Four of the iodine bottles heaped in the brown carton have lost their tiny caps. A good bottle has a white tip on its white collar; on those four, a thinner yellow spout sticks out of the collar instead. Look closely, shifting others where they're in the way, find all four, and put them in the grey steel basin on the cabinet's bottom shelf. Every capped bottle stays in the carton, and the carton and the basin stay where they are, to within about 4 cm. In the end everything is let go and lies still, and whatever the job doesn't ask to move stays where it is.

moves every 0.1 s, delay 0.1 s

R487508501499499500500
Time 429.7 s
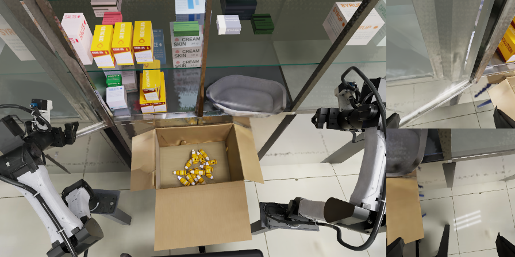C561 R615664345503587549600501493092 L394667345509556583599499490092

R474517503498498501500
R455528504497497501500
R444533503497497501500
R438537502497499502500
R439540502497501502500
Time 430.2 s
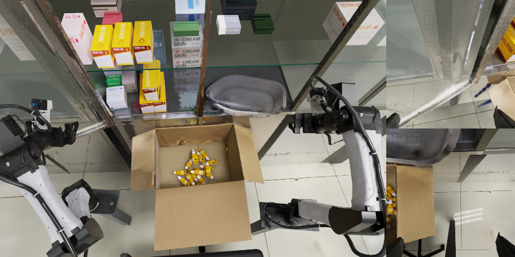C561 R596676347495590543600503505092 L394667345509556583599499490092

R440541502498503501500
R440542503499503501500
R441543504500504500476
R441547504499504500476
R441548503500504499472
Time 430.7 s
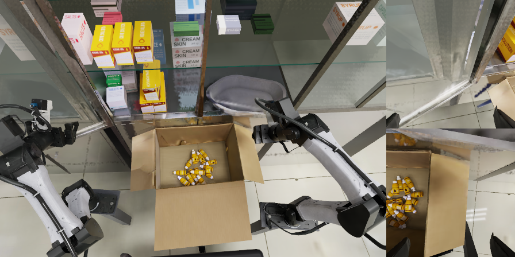C561 R567696347489591539599506514074 L394667345509556583599499490092

R442548504501503500482
R442549504501503500479
R443550503501503500487
R443551503502502500494
R443552503503502500500
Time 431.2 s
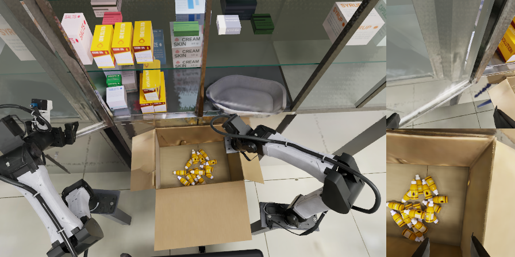C561 R538717347486591539598508518039 L394667345509556583599499490092

R444552504503502501500
R443551505503502501500
R451536508504502502500
R456521512506502504500
R471502513506503505500
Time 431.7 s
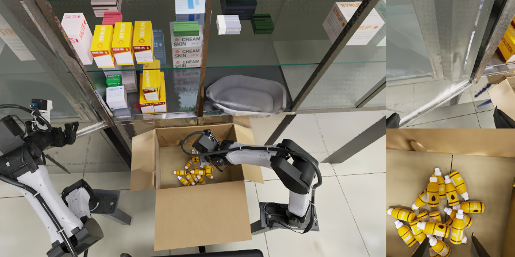C561 R517742344486592537598507521039 L394667345509556583599499490092

R482493513506503504500
R489489512505503503500
R489489512505502503500
R489489511505501503500
R490490510504501502500
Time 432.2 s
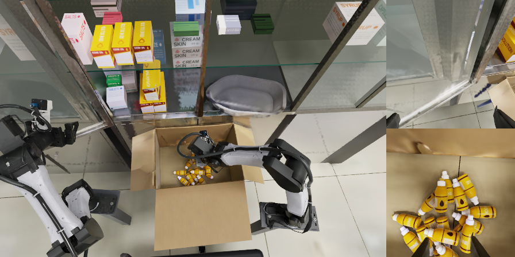C561 R513744345484591539598509519039 L394667345509556583599499490092

R492492508503501501500
R496496504
hold
R501502499
hold
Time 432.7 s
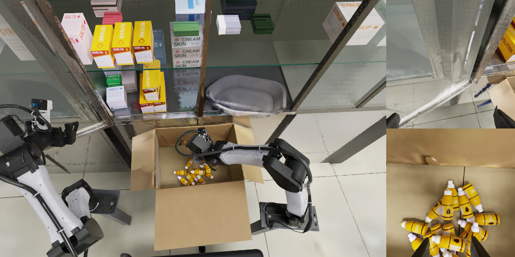C561 R511742348483589543598510518039 L394667345509556583599499490092

hold
hold
hold
hold
R496516502500501501500
R493534505500502501500
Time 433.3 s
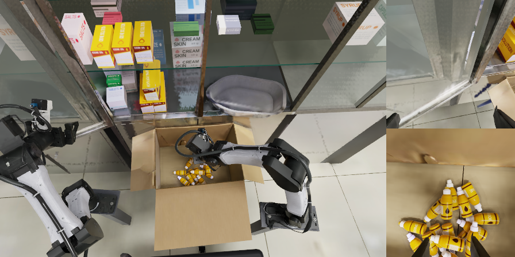C561 R511742348483589543598510518039 L394667345509556583599499490092

R492549505
R494553504499501500500
R495541502
R497530501499500501500
R497520500
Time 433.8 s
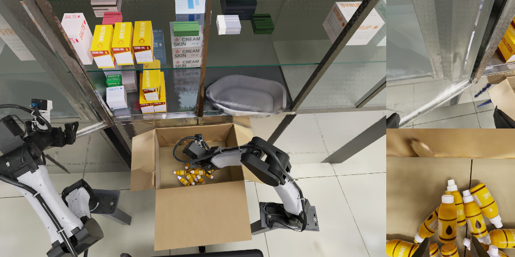C561 R508761349484589542598510517039 L394667345509556583599499490092

R497517500
R496516499499500503500
R496516499499500503500
R497511498
R499507497
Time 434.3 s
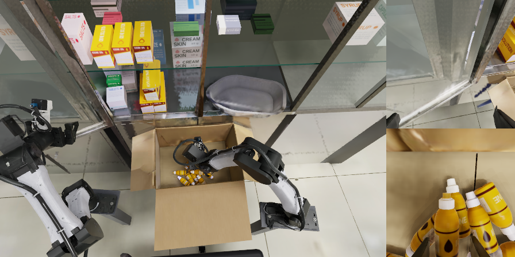C561 R507768350483589543598511516039 L394667345509556583599499490092

R498503498499499502461
R497501498499499502461
R498502498498499501478
R499502498498499501478
R499502498499499501478
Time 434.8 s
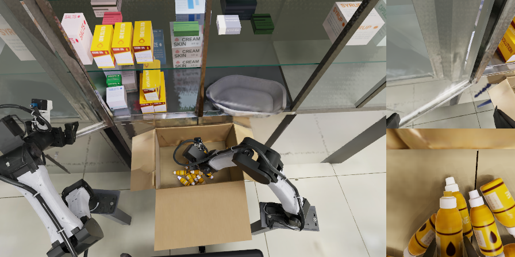C561 R507768350483589543598511516023 L394667345509556583599499490092

R499488499
R500475501501500501490
R502461501
R503448502503500501490
R501441505505500502490
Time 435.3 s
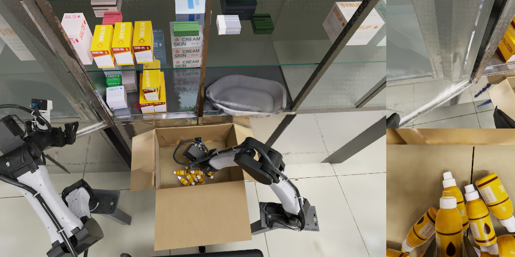C561 R508765348485590540598509516023 L394667345509556583599499490092

R502442505506501502490
R503458505505501502490
R501472506505501502490
R502481505504501501490
R503484504504501500490
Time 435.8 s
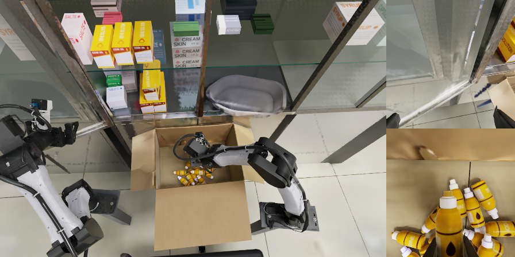C561 R508753349483589542598511516023 L394667345509556583599499490092

R503484504504501500490
R503484504504501500490
R502486504503500500490
R502491503
R502497501
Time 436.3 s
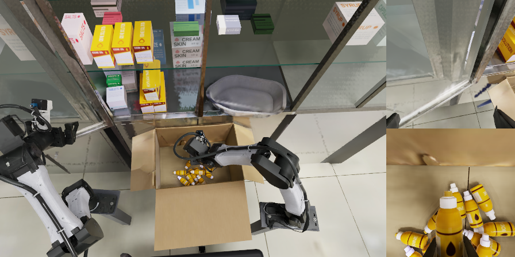C561 R508750350482588544598512516023 L394667345509556583599499490092

R502500500
hold
hold
hold
R506490501503501500490
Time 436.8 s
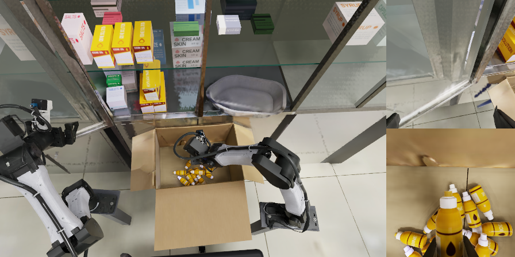C561 R508749350483588544598511517023 L394667345509556583599499490092

R513479502505502499490
R526458505510503498490
R535444508514504497490
R542436511516504496490
R546435514518505495490
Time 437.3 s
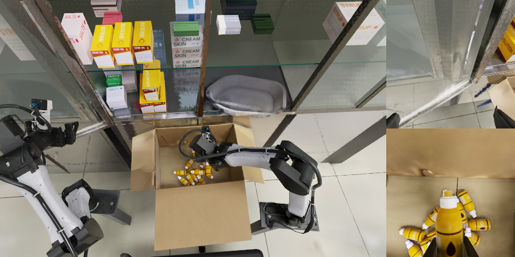C561 R515734350483583554598509516023 L394667345509556583599499490092

R550438515518506494490
R552441515518506492490
R554443517519506492490
R555444520519506491490
R556450525518507491490
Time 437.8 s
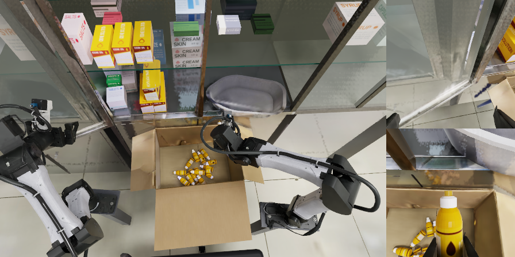C561 R533704357489566575599504511023 L394667345509556583599499490092

R555454530518507491490
R551470535514507491490
R547484538510506491490
R542503548504506492490
R539516556500505494490
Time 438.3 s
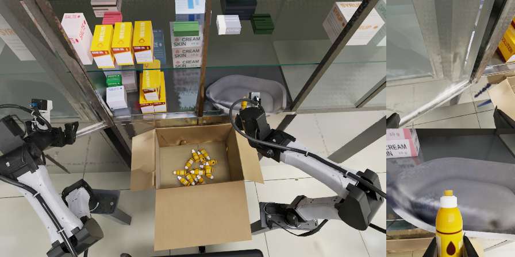C561 R554683372501544590600500499023 L394667345509556583599499490092

R530530563493503497490
R522534567489502500490
R512529559489500504490
R506529548488499506490
R501534533487499507490
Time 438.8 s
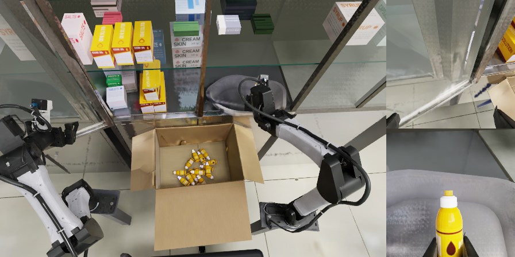C561 R569693395514551585599494487023 L394667345509556583599499490092

R498536526487500508490
R496535518489500508490
R496533514490501508490
R496523511494501507516
R495514510497500506516
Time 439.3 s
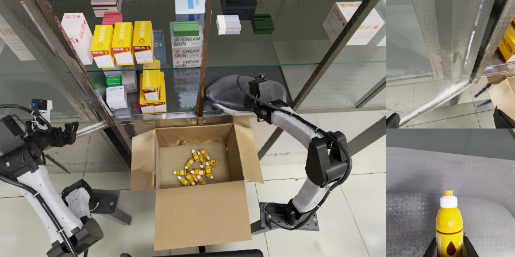C561 R571705400513565575599494487024 L394667345509556583599499490092

R495508509499500505513
R496507509499500505500
R496508509499500504500
R496508509499500504500
R497508507499500503500
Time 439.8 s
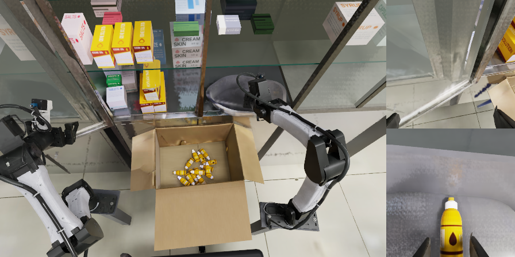C561 R570706402512566574599496487037 L394667345509556583599499490092

R498506504
R499502503
R499499502
R500499502
hold
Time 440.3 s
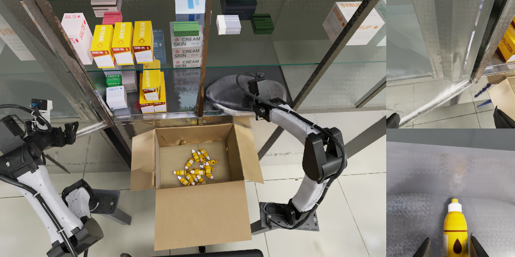C561 R569707403510567573599499487037 L394667345509556583599499490092

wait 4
R499491502503502496500
R497483504507503492500
R496472503512505490500
R494467499514505488500
R492464489514504489500
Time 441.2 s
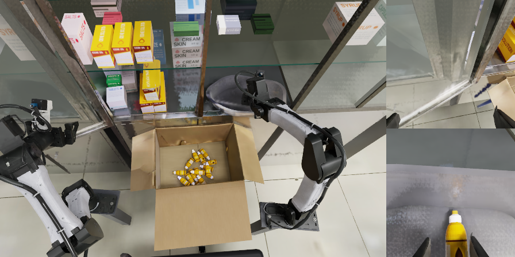C561 R569703405515560579599497484037 L394667345509556583599499490092

R494461479513503491500
R493460460513501495500
R490460447513499499500
R481470433510497502500
R474480426508497504500
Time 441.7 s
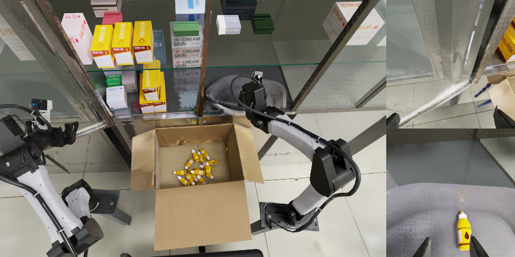C561 R562688396515544589599497485037 L394667345509556583599499490092

R467497425504499505500
R465509427500502505500
R462525435493506507500
R460532443490510510500
R456537457487515515500
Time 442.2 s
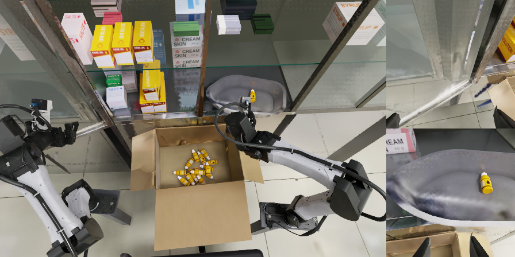C561 R545691366507548587600499492037 L394667345509556583599499490092

R449538468486518520500
R448544475484522522500
R446549477482522523500
R445557479479522523500
R447563480476520520500
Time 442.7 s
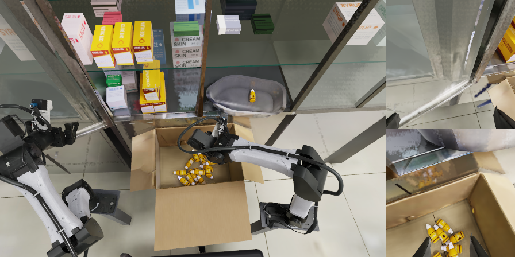C561 R525711353515572568596507472037 L394667345509556583599499490092

R450568482474518517500
R453571483472515514500
R458572485471512512500
R460572486470509511500
R472557490475507508500
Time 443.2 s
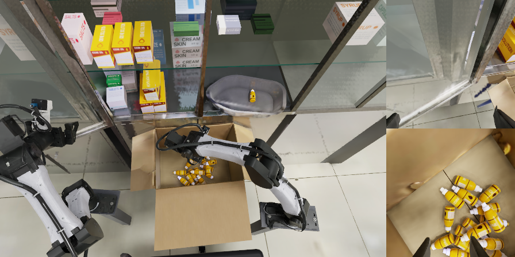C561 R504739349512592537586509450037 L394667345509556583599499490092

R481543492480505506500
R490521492488503504500
R495507493493501502500
R499501493496500500500
R502501495
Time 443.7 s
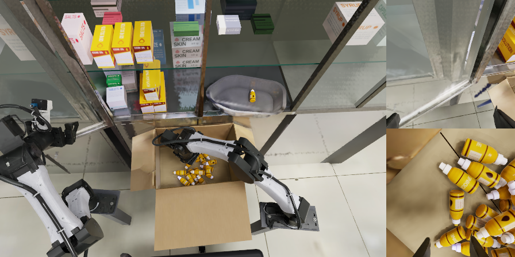C561 R497753348507598517583504444037 L394667345509556583599499490092

R504503495
R505504495498500497500
R504503496
R502503498
hold
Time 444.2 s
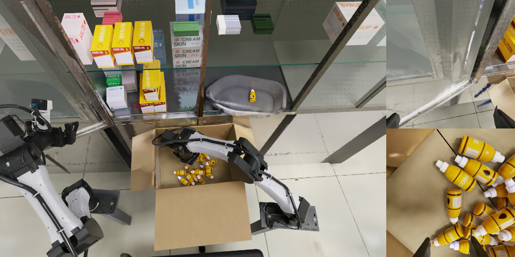C561 R498753347508599515583502444037 L394667345509556583599499490092

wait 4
R500510500
R501522499500500498500
R504531498499500497500
R505536498499500496500
R504532498499499497500
R504529499
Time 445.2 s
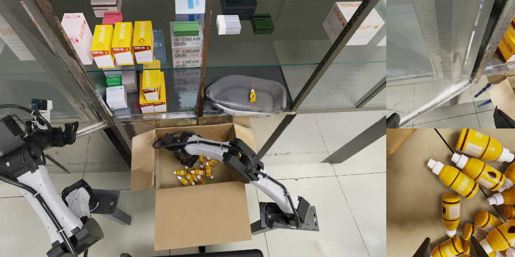C561 R498762346511599513583499444037 L394667345509556583599499490092

R502522500
R503517499
R504515498
R504515498
R505517498
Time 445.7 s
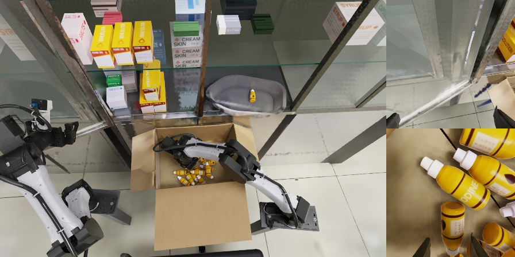C561 R498769347510599514583499444037 L394667345509556583599499490092

R506519497499499497500
R507516496499499497500
R505510498
R502503500501499499463
R501502500501499499463
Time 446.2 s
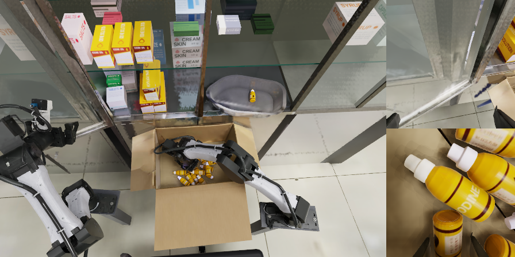C561 R499774346512598512583497444030 L394667345509556583599499490092

R502502500501500499478
R502502500501499499478
R502501500501499499478
R500488501501499500490
R499474502502500501490
R500461502
R500448502
R497438504504500504490
R495435506505500505490
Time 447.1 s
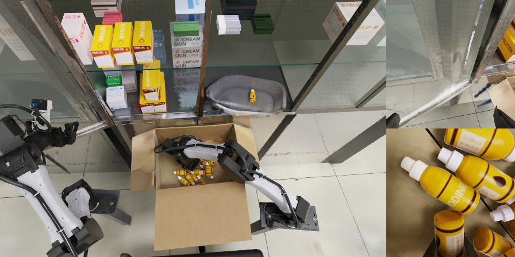C561 R500769345514598511583494444023 L394667345509556583599499490092

R496450504504500504490
R498468503503500503490
R498479503502500503490
R499481502
R498481501
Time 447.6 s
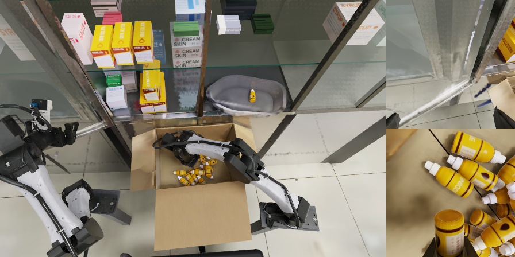C561 R499760346512598513583498444023 L394667345509556583599499490092

R498481501
R498482501
R499487501
R501494500
R502501499
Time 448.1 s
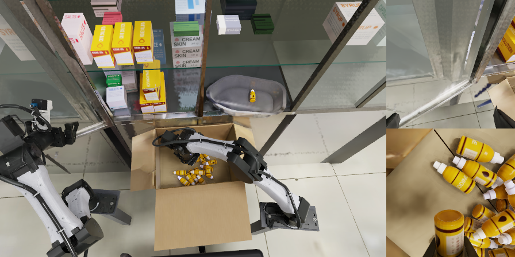C561 R498754347509598515583501444023 L394667345509556583599499490092

R502503498
R501502499
R501502500
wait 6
R506490500504498497490
R512479500508496495490
R525454502517492491490
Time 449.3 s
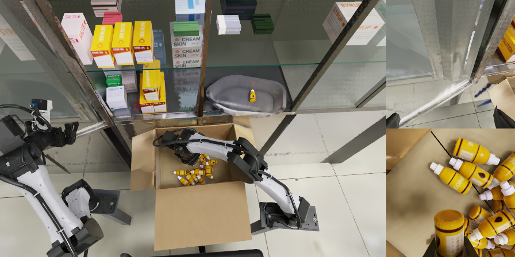C561 R500754346512598516583499444023 L394667345509556583599499490092

R531431505525488489490
R534416510530485489490
R538414514532484488490
R544420519532485487490
R549426520531486485490
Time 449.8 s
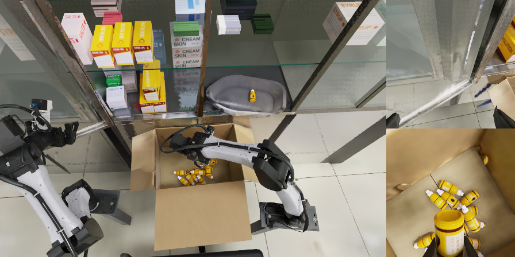C561 R515729347518587545591503458023 L394667345509556583599499490092

R551429523531486484490
R554429525530486484490
R558431529530487482490
R564433533529489479490
R566444539526491476490
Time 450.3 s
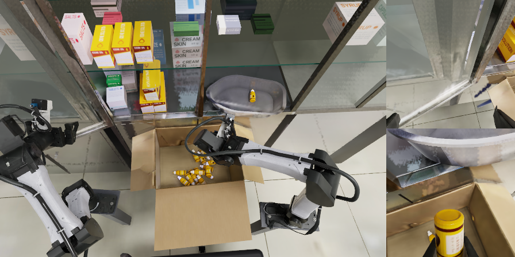C561 R533700356512559580597511477023 L394667345509556583599499490092

R565455543521492474490
R559476551513494473490
R550493557507495475490
R535512565499493481490
R523526571493492487490
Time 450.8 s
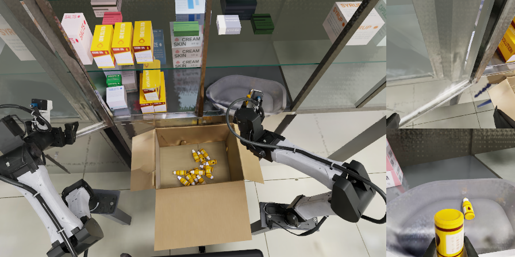C561 R558681379518527595598505480023 L394667345509556583599499490092

R510535573488491494490
R500525575490491502490
R491518560490492507490
R487521546488494509490
R481524526486495510490
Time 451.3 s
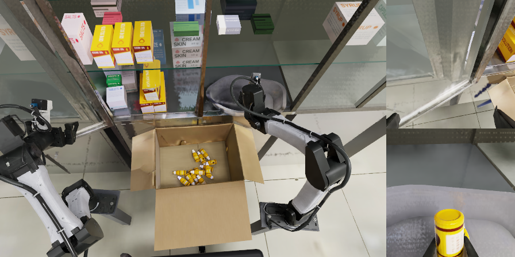C561 R565696404519543589598491483023 L394667345509556583599499490092

R477524514485497512490
R478519504488499512490
R477514501491500511490
R481506503496500509516
R483502507500499508516
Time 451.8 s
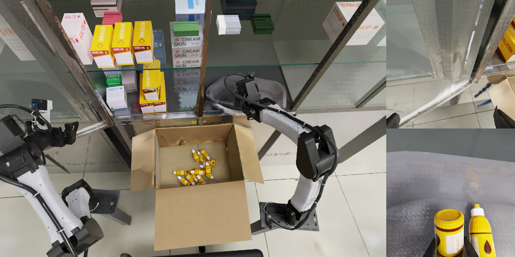C561 R562706404516562576599492486024 L394667345509556583599499490092

R486500508501499507513
R489501508501499505500
R489500508501499505500
R490500508501499504500
R491501506501499503500
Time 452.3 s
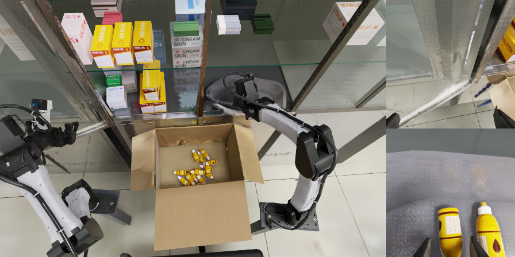C561 R560706405514563576599496486037 L394667345509556583599499490092

R494502504
R496501502
R498499502
R499498501
R500498501
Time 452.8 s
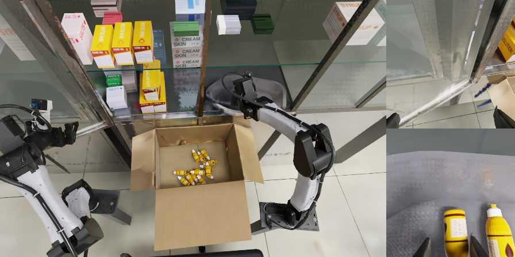C561 R558706406512563576599498486037 L394667345509556583599499490092

hold
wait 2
R507493502503501497500
R513487503507502494500
R519479501510502492500
R526476494511503489500
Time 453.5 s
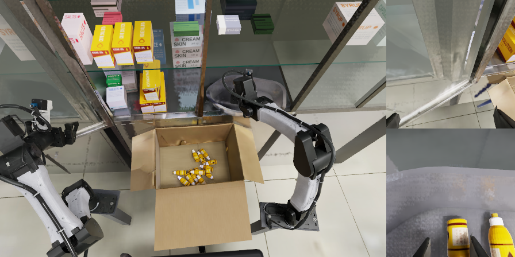C561 R557703408511558581599500486037 L394667345509556583599499490092

R524473482509502490500
R520466476510501492500
R509463465509498495500
R500466456507496498500
R485474442505493499500
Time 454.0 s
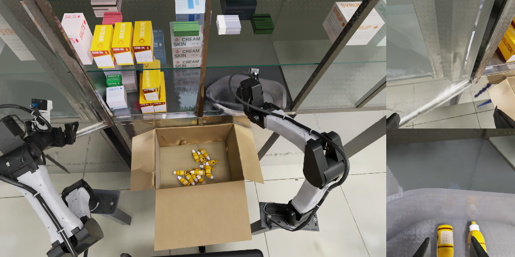C561 R560692403512545589599498488037 L394667345509556583599499490092

R475480434504491499500
R470493429502489496500
R469503429499489494500
R467518433494488489500
R465526438491487485500
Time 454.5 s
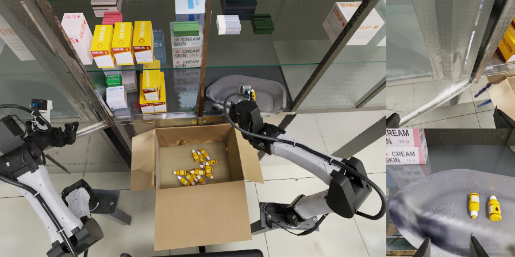C561 R544685376494542591600497508037 L394667345509556583599499490092

R463536447486483482500
R461542454483480480500
R457548466480476480500
R449551472478471482500
R448555475478466484500
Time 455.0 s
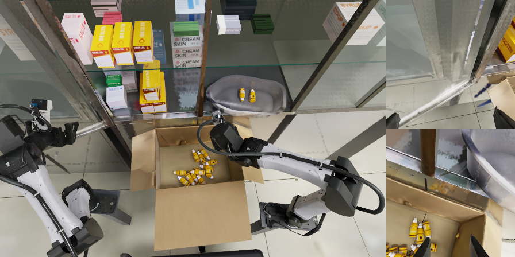C561 R526702356484564575589477539037 L394667345509556583599499490092

R447558475478463486500
R449562474478460487500
R451565473479458489500
R454567473481456492500
R455567473482455495500
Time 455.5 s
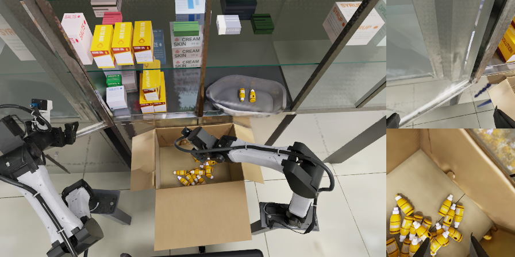C561 R506727348471586543559480578037 L394667345509556583599499490092

R456565474484456498500
R458563475486457501500
R468548479489464503500
R477534482492471503500
R487514488495481504500
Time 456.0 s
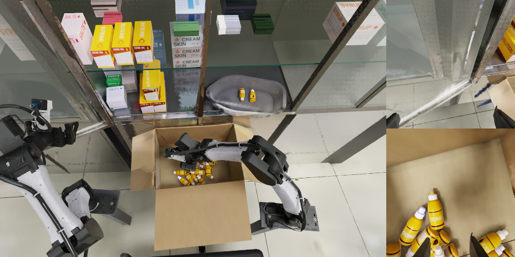C561 R491755340463592510515496599037 L394667345509556583599499490092

R492502493498489504500
R497498496499493502500
R500499497499496501500
R501500498499497501500
R502501497498497500500
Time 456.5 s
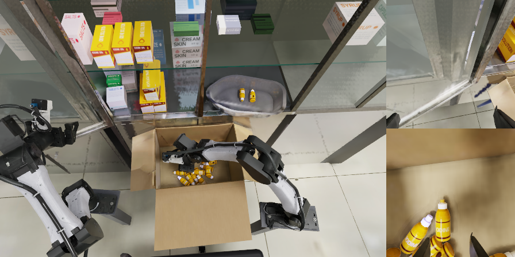C561 R488756338459591504504498600037 L394667345509556583599499490092

R502501497
R502501497
R502501498
R502501499
R502501499
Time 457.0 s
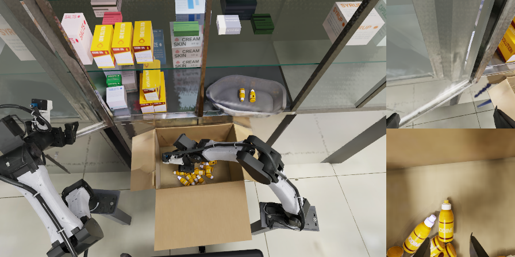C561 R488756337459591501501499600037 L394667345509556583599499490092

hold
hold
R495508502499502502500
R489515503499502505500
R490522502499502504500
R496525500498502502500
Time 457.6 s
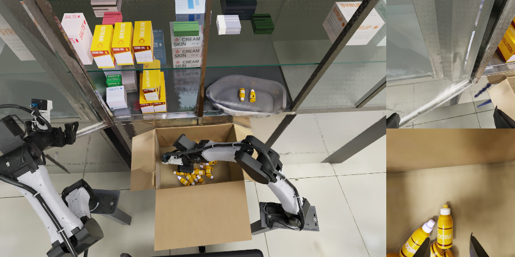C561 R486759337456590501501499600037 L394667345509556583599499490092

R499523499498502500500
R499523499
R502520500
R503516500499502498500
R505513500500502498500
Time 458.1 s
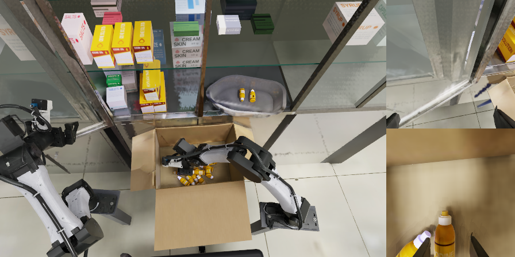C561 R486768337457590500501500600037 L394667345509556583599499490092

R505512500500502497500
R506515500500502497500
R506519500500502497500
R505515500500502498500
R503509502
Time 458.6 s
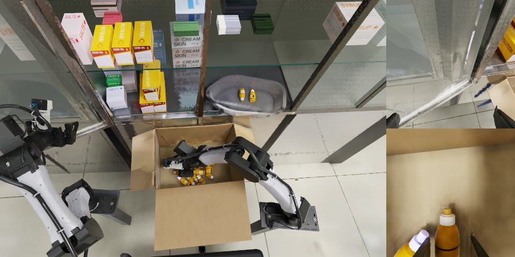C561 R487772336459591499501502600037 L394667345509556583599499490092

R501504503501502499463
R501503503501502499463
R501503503501502500478
R500502503501502500478
R501502503501502499478
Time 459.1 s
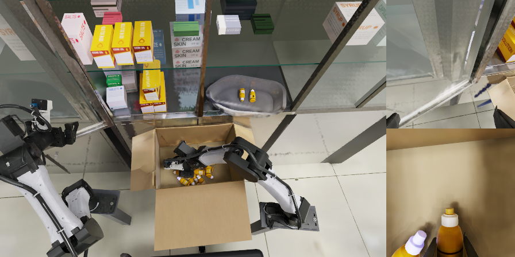C561 R487774336459591499501502600023 L394667345509556583599499490092

R501489503501502500490
R499474504
R499461503
R498447504502501502490
R493438507505501505490
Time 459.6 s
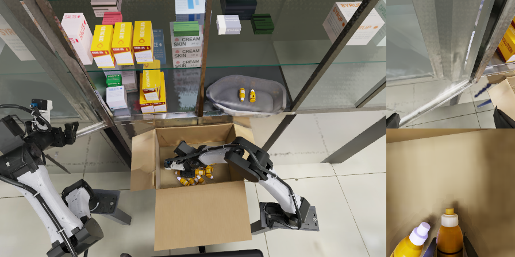C561 R490772335463593497502504600023 L394667345509556583599499490092

R491434507505501507490
R493450506504501506490
R495467503503500504490
R498480502502500502490
R498482501
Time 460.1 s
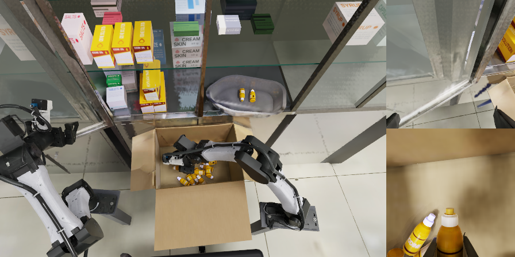C561 R488759336460592500503501600023 L394667345509556583599499490092

R497482502502500503490
R497482502502500503490
R497482502502500503490
R498486501
R500494500
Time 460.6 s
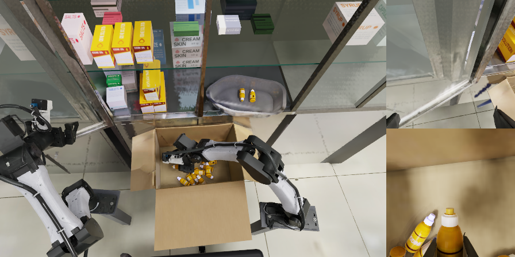C561 R487755337458591501503500600023 L394667345509556583599499490092

R503502498
R503505498
R503505498
R503504498
R503504498
R502503499
R501502499
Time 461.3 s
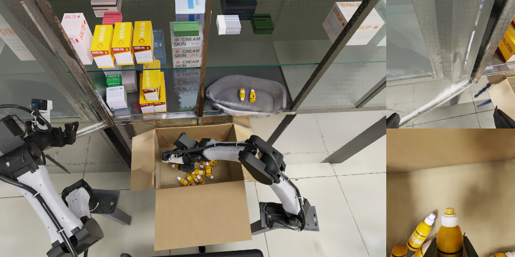C561 R487754337458591502503500600023 L394667345509556583599499490092

R501502499
R501502499
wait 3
R505491504502505498490
R512481507504509497490
R524458515509519495490
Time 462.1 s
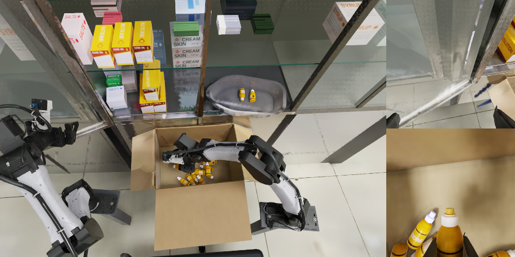C561 R489754337460592502505500600023 L394667345509556583599499490092

R531437523514526496490
R536424529519532498490
R540422532521536499490
R547429531522538500490
R550433531524539501490
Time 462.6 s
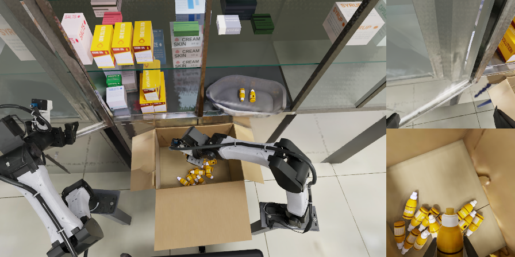C561 R502729343468590529535483592023 L394667345509556583599499490092

R555435531527540504490
R557434532529540507490
R560434534532540511490
R561434536535540514490
R567441542535540517490
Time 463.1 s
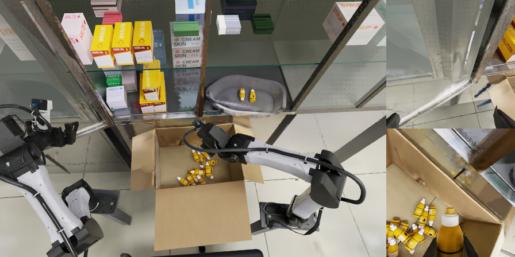C561 R520703354481570569574464557023 L394667345509556583599499490092

R571447545534539519490
R571461552527536520490
R568474555521532520490
R557491560513526519490
R546505563507521518490
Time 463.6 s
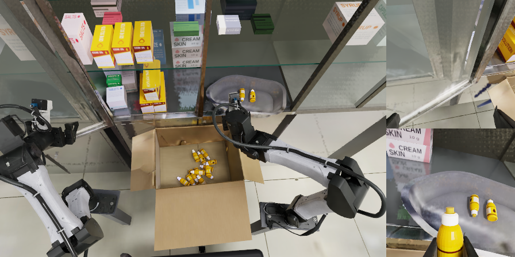C561 R543683376502532595599483504023 L394667345509556583599499490092

R530524569501517514490
R516525575499514514490
R503522569497511512490
R497523561494509510490
R490523543489505508490
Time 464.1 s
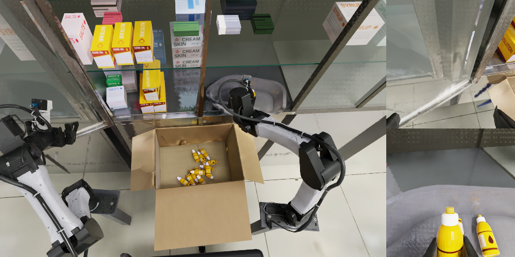C561 R555694403520537590598495480023 L394667345509556583599499490092

R485523531485502508490
R480519515481498509490
R477516505478495511490
R478511499481494512490
R479508498485494513490
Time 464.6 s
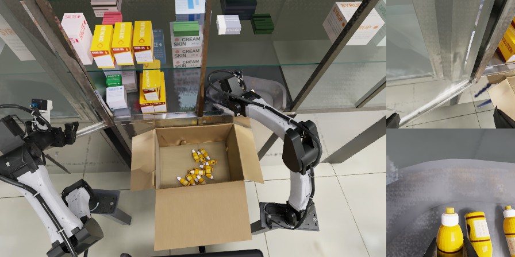C561 R550705406519565573598491482023 L394667345509556583599499490092

R485505502492496510516
R490504506496498507516
R495504509499500504514
R498505509
R499505509
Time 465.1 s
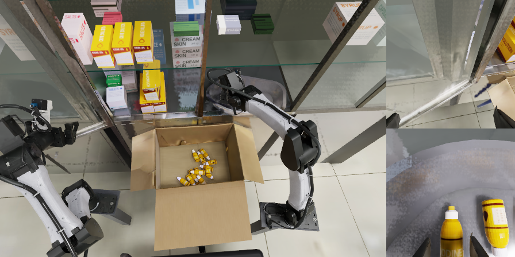C561 R546705404510574567599497488038 L394667345509556583599499490092

R499505509
R500504507
R500501504
R500498503
R500498502
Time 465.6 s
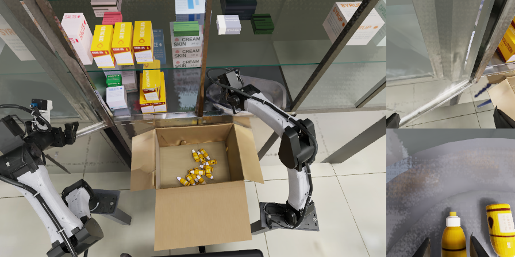C561 R546707406510574566599498487038 L394667345509556583599499490092

hold
hold
hold
R508497501505500498500
R515492503510500496500
R529489498513501491500
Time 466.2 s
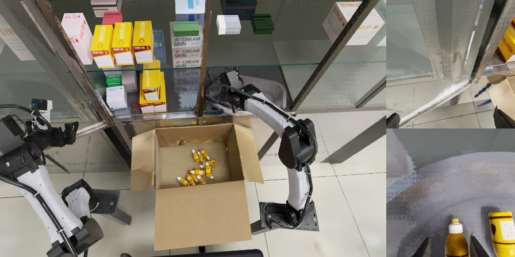C561 R545706408509571570599501487038 L394667345509556583599499490092

R539478494517502487500
R542462492521502487500
R543457489521502486500
R535460482517502487500
R526466477512501489500
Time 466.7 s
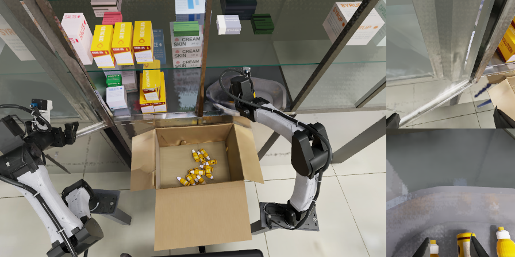C561 R556699411513549586599500485038 L394667345509556583599499490092

R513469466508499492500
R504469458506498496500
R492471442506496499500
R481475429506495501500
R475487421504494502500
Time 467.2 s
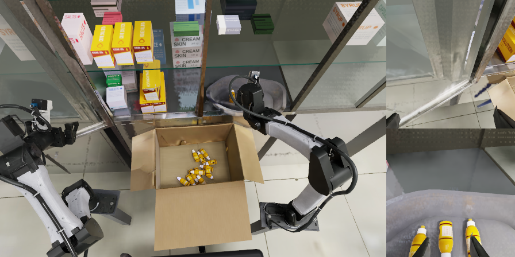C561 R559688397512539591599498488038 L394667345509556583599499490092

R476496420502496503500
R476510425496497503500
R475518431492498503500
R473531441486499504500
R471541448481500504500
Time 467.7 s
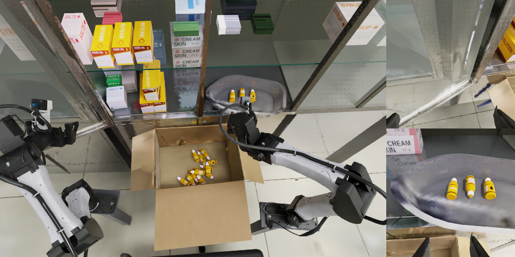C561 R545690367500546589600498501038 L394667345509556583599499490092

R469551461477501506500
R464556472475501507500
R463563477473500508500
R464567477471499508500
R465570477470498507500
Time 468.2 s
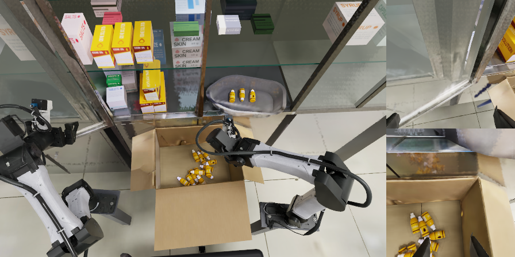C561 R534715353502574567600496502038 L394667345509556583599499490092

R467572476469497506500
R469572477470496505500
R471570477470496504500
R478554481476497504500
R484538486482498504500
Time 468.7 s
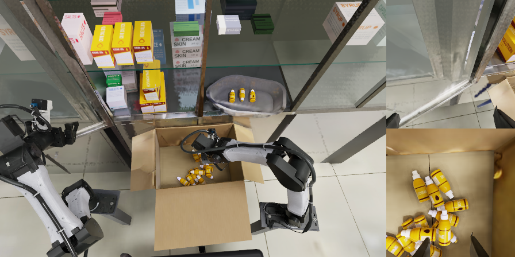C561 R523746345500594533600498506038 L394667345509556583599499490092

R490517490490499503500
R493504494495499503500
R497499496497499502500
R499498497
R500498498
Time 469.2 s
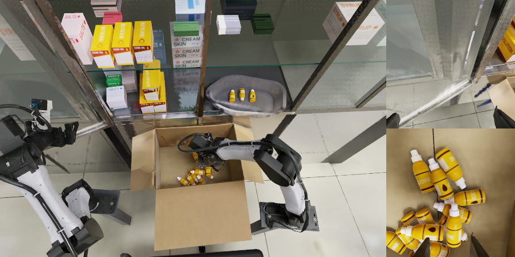C561 R520753342497598522600502507038 L394667345509556583599499490092

R501499498
R501499499
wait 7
R503505503502500498500
R505512506504501496500
R505518506503501495500
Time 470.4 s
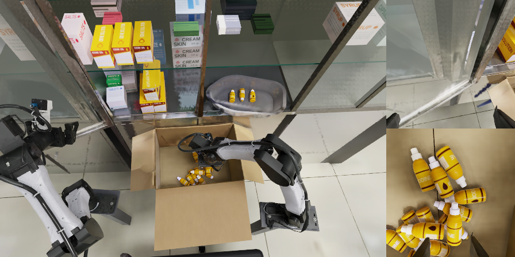C561 R520753342496598521600502507038 L394667345509556583599499490092

R506525505502501494500
R505528503501500495500
R502526504502500496500
R503522501501500497500
R503520498499500497500
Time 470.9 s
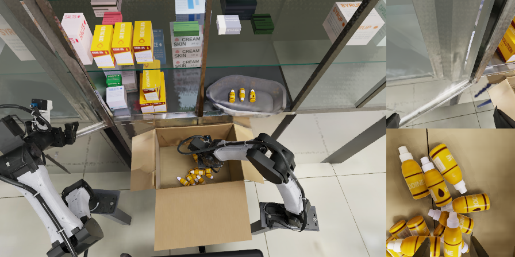C561 R520760343500598521600499507038 L394667345509556583599499490092

R503518496498500498500
R503519494497500498500
R501520490495500499500
R501522487493500500500
R500517489494501500500
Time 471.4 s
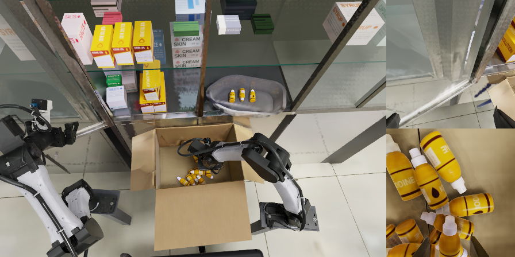C561 R521765341501598518600497507038 L394667345509556583599499490092

R500512492496501500500
R500509495
R500508496
R501508497499501499462
R501508497499501499462
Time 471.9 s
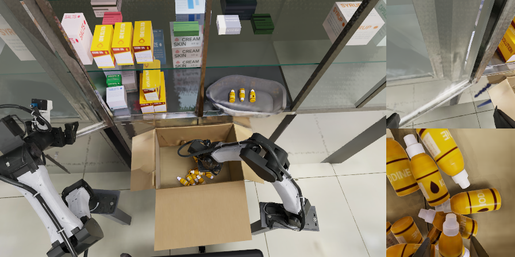C561 R521767340501599515600498507030 L394667345509556583599499490092

R501507497499501499478
R500507497499501499478
R500506498499500500478
R500493499500500501490
R498481499
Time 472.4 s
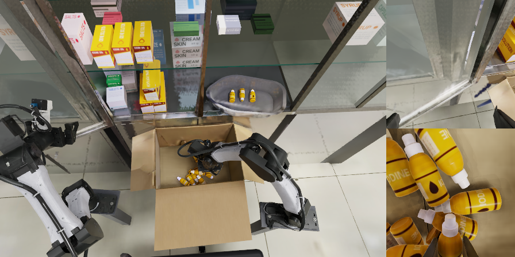C561 R521767340501599514600498507023 L394667345509556583599499490092

R499467499501500502490
R498453500503500504490
R493442504505500507490
R493439504506500508490
R495457503505500506490
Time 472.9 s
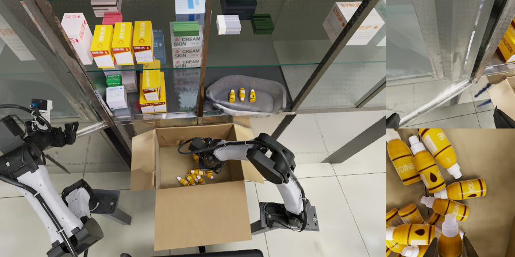C561 R522758339501599514600498506023 L394667345509556583599499490092

R496473502504500504490
R498483501502499502490
R499485500
R498485501502499503490
R497485502503499503490
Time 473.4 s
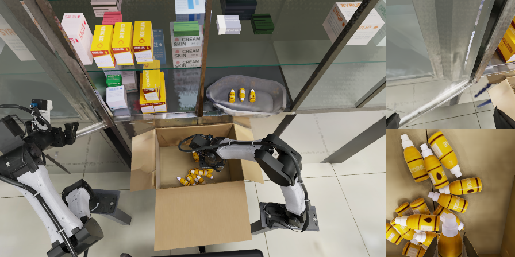C561 R522753339499599515600500506023 L394667345509556583599499490092

R498486501502499502490
R500491500
R501497499
hold
hold
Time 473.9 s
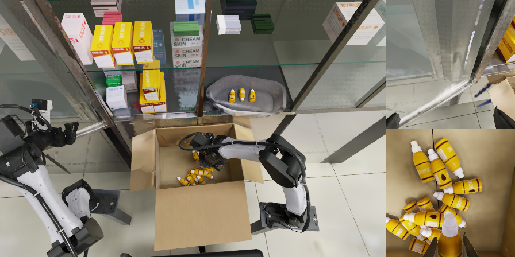C561 R521749340497599517600502506023 L394667345509556583599499490092

R502500499
R502500499
hold
hold
R502502500
R502502500
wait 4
R491509504503505502490
R482518508507509503490
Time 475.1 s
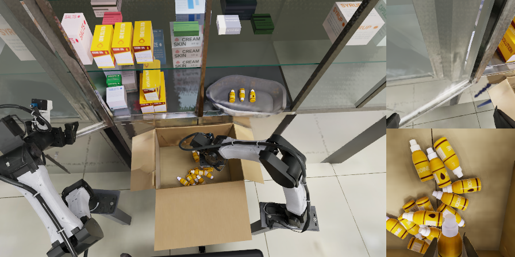C561 R521749339496598517600503507023 L394667345509556583599499490092

R469529515511516505490
R463542516512521505490
R456543521512523507490
R451536528514524509490
R460532526513521509490
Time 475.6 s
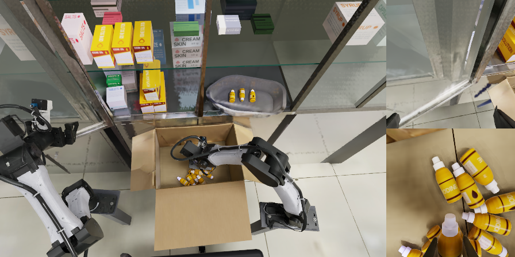C561 R507760344491595531599512492023 L394667345509556583599499490092

R473535519510517507490
R489534511506512503490
R495530508503508501490
R495517507503505501516
R492507507503504502516
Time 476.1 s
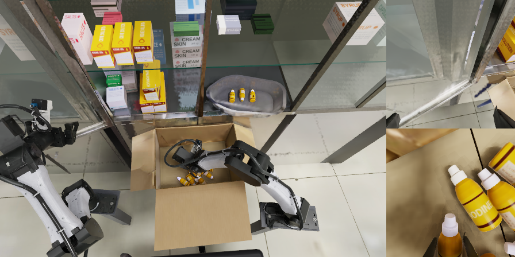C561 R500770348490591541596520479024 L394667345509556583599499490092

R494507506502503501513
R494507505502502501500
R494507505
R494508504
R495508504
R495508504
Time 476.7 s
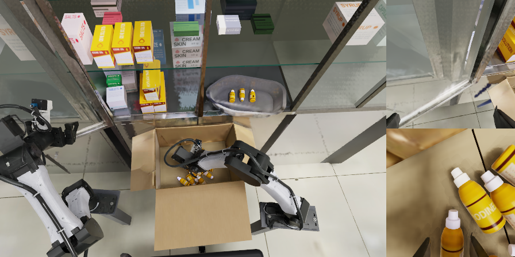C561 R499770349489590542595522478037 L394667345509556583599499490092

R497507503
R498505501
R498502501
hold
hold
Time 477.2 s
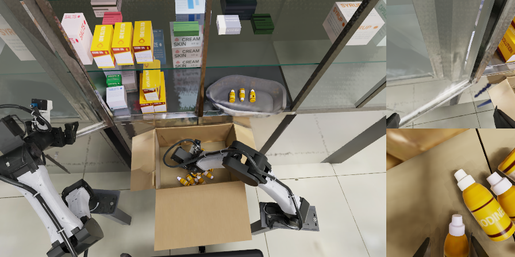C561 R498772350489590543595522477037 L394667345509556583599499490092

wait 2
R500486499
R500472499
R501450499499498499500
R498426500500495500500
R498419499498482498500
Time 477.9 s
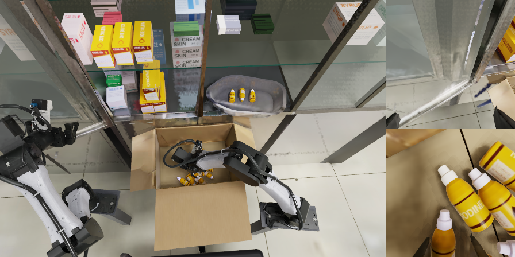C561 R502769347496592539596514476037 L394667345509556583599499490092

R502427495494469494500
R512454487489459490500
R519476483486453488500
R527492479484450488500
R533498474483448489500
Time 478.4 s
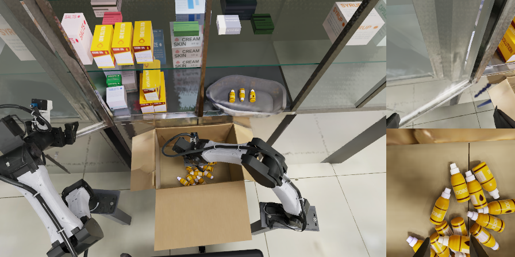C561 R506752344497596528599499513037 L394667345509556583599499490092

R539505467482447491494
R542509464481446493494
R538509466482453496500
R531506471485460499500
R518499480489474502500
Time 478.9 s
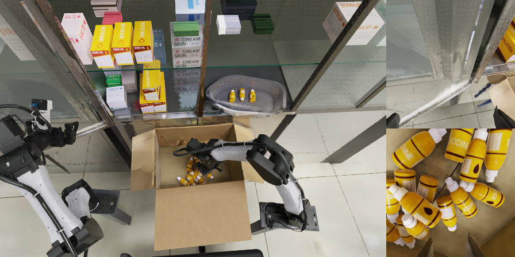C561 R521758334503600507574493567032 L394667345509556583599499490092

R508492488493484504500
R502489494496492505500
R503489495497496504500
R503489495497498504500
R503489495497498504500
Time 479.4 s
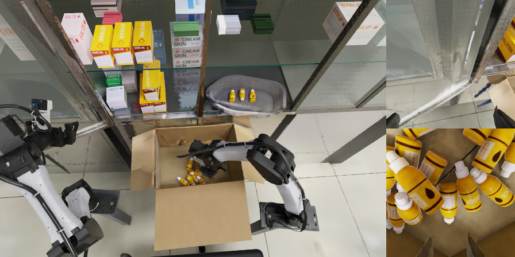C561 R524759331503600502562497579032 L394667345509556583599499490092

R502491497498499503500
R502496497
R502500496
R502501497
hold
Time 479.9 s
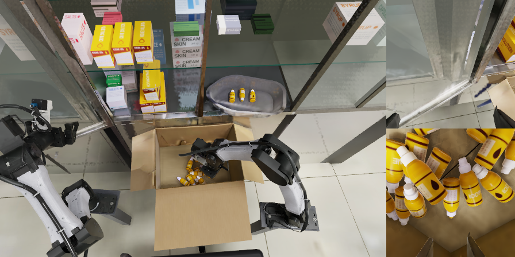C561 R524757331500600500561501580032 L394667345509556583599499490092

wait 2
R502515500499500498500
R503529500499500497500
R503537499498500496500
R507543496497500495500
R507537496497500495500
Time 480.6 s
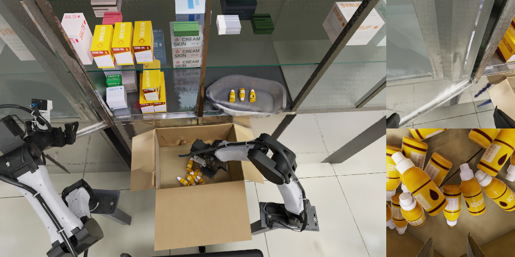C561 R524762331499600500561501580032 L394667345509556583599499490092

R506530497498500496500
R504527498499500497500
R503527500
R501526502500500499500
R498526504502500500500
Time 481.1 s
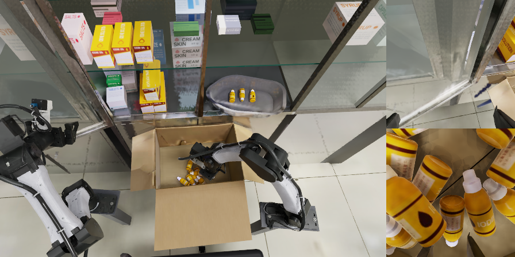C561 R523769331499600500561501580032 L394667345509556583599499490092

R500521503
R505517499
R507516497499500496468
R507515497499500496468
R507515497499500497479
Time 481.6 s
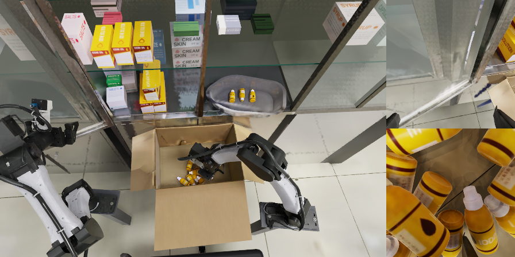C561 R521771333496600502561501580022 L394667345509556583599499490092

R506515497498500497479
R506515496498500497479
R505502498499500498490
R503489499
R504475498500500499490
R503461499
R496450504504500504490
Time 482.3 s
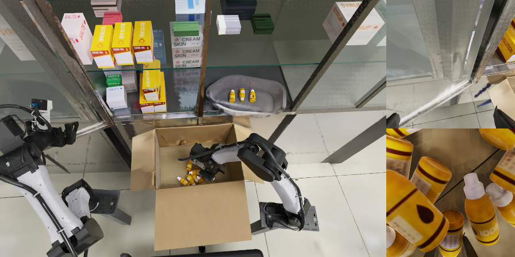C561 R524770331500600499561501580022 L394667345509556583599499490092

R492445507505500506490
R494460506505500505490
R495477505503500503490
R497487504
R497490503
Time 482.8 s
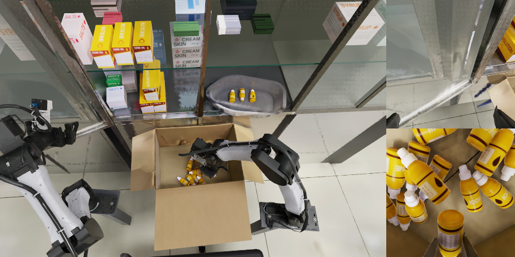C561 R523758331497600501561501580022 L394667345509556583599499490092

R496490504502500502490
R496490504502500502490
R496490504502500502490
R496490504502500502490
R496492504
R497496503
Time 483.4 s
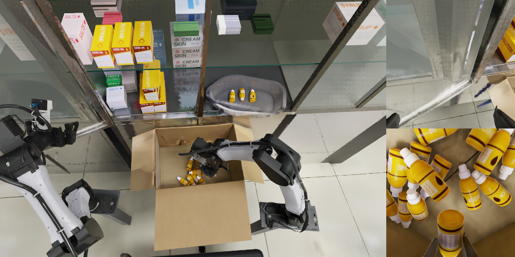C561 R523756332497600502561501580022 L394667345509556583599499490092

R498498503
R498499502
R498499502
R498499502
R498499502
R499499502
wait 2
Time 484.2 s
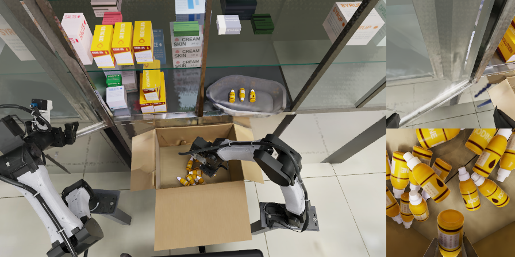C561 R522755332496600502561501580022 L394667345509556583599499490092

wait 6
R506490504504502500490
R511479508507505500490
R524458515514510501490
R538446518518514500490
R548440519522518500490
R550440521524520501490
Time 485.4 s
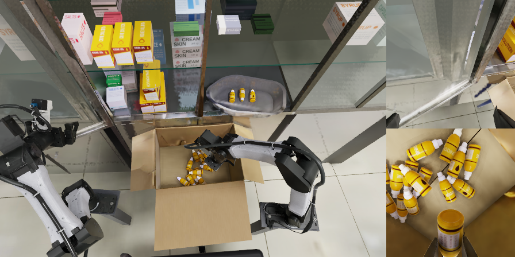C561 R527738339491598520567491574022 L394667345509556583599499490092

R552442520524520502490
R553445520524520502490
R554446520525520503490
R553447521526520505490
R553448525528520507490
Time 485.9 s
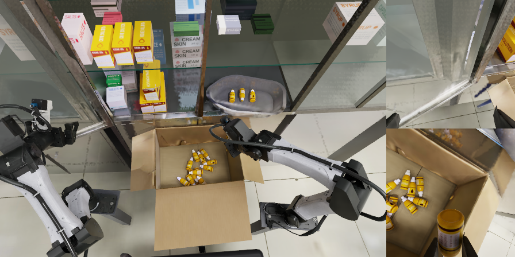C561 R544707350488582556584478550022 L394667345509556583599499490092

R553450527528519508490
R552460531526518509490
R549470536523517509490
R542493540516515508490
R534512542511512508490
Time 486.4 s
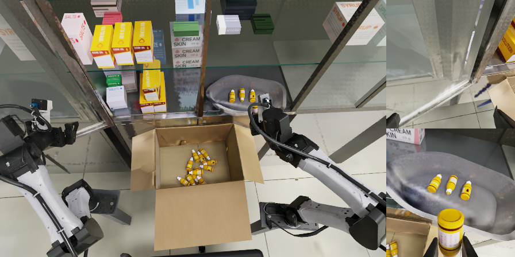C561 R564679367493545589598486515022 L394667345509556583599499490092

R527535550503510509490
R522552559495508509490
R515559558487506509490
R508549554485505510490
R501531545486504510490
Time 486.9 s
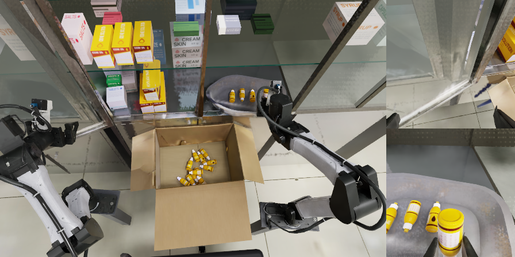C561 R578689390507542591600494495022 L394667345509556583599499490092

R499528537485505509490
R497532521484505507490
R495535510485505506490
R494527504490504505517
R494517505495502504517
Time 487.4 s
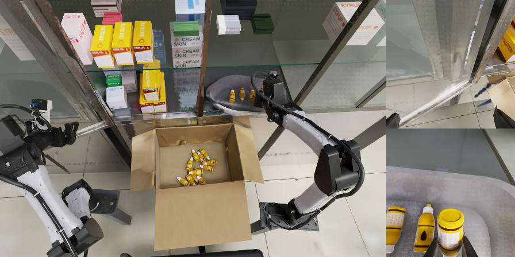C561 R579698399512560579599496488023 L394667345509556583599499490092

R494512505498501503514
R494512504498501503500
R495515503497500502500
R495515503497500502500
R495513502497500501500
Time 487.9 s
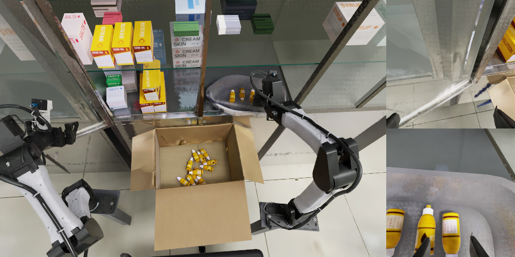C561 R579699400512562578599498486038 L394667345509556583599499490092

R496507501
R497502501
R498500500
hold
hold
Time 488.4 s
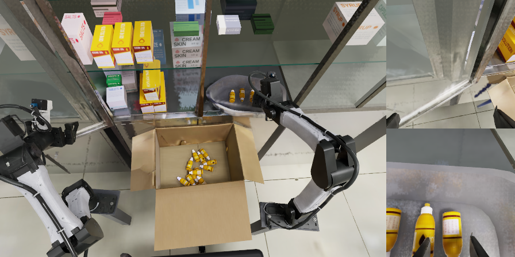C561 R578702401512563577599499486038 L394667345509556583599499490092

hold
R497493498502501497500
R495485496505503494500
R494476490508505492500
R497468486510506491500
R503460475513505495500
R507457464516504498500
R508465445514501501500
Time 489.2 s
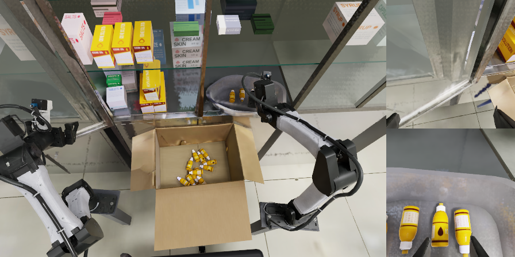C561 R574694397515555582599495485038 L394667345509556583599499490092

R505475434512499502500
R500479429505499502500
R496477429500501501500
R497477443496503500500
R499477459496505501500
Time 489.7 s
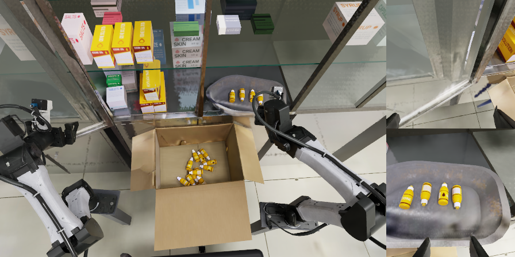C561 R572682370509550586600498491038 L394667345509556583599499490092

R502479481500506502500
R504481494505505503500
R507488497505505501500
R507491497504503500500
R506491497503503500500
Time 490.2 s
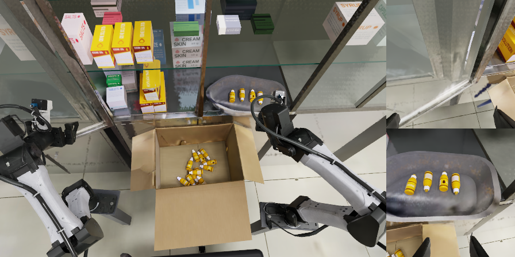C561 R571679363511554583599498488038 L394667345509556583599499490092

R506491497503503500500
R505492498503502500500
R503494499
R501497499
hold
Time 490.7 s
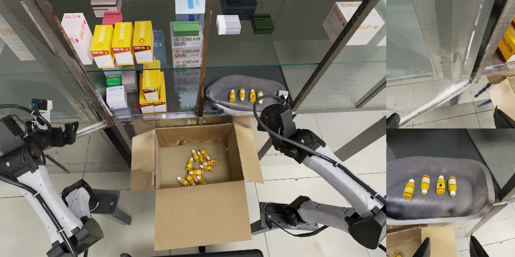C561 R572676362513552584599499486038 L394667345509556583599499490092

hold
hold
hold
hold
hold
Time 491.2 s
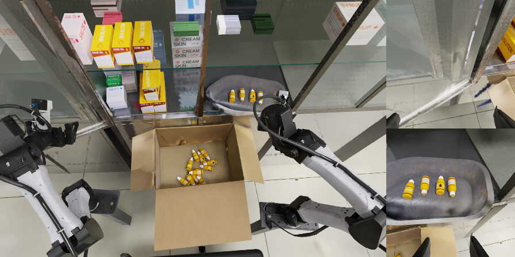C561 R572676362513552585599499486038 L394667345509556583599499490092

hold
hold
hold
hold
hold
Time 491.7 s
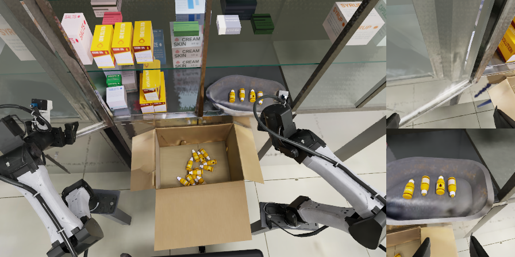C561 R572676362513552585599499486038 L394667345509556583599499490092

hold
hold
hold
hold
hold
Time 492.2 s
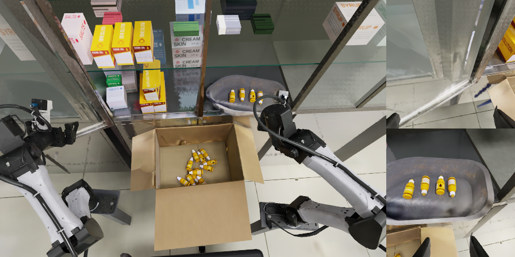C561 R572676362513552585599499486038 L394667345509556583599499490092

done
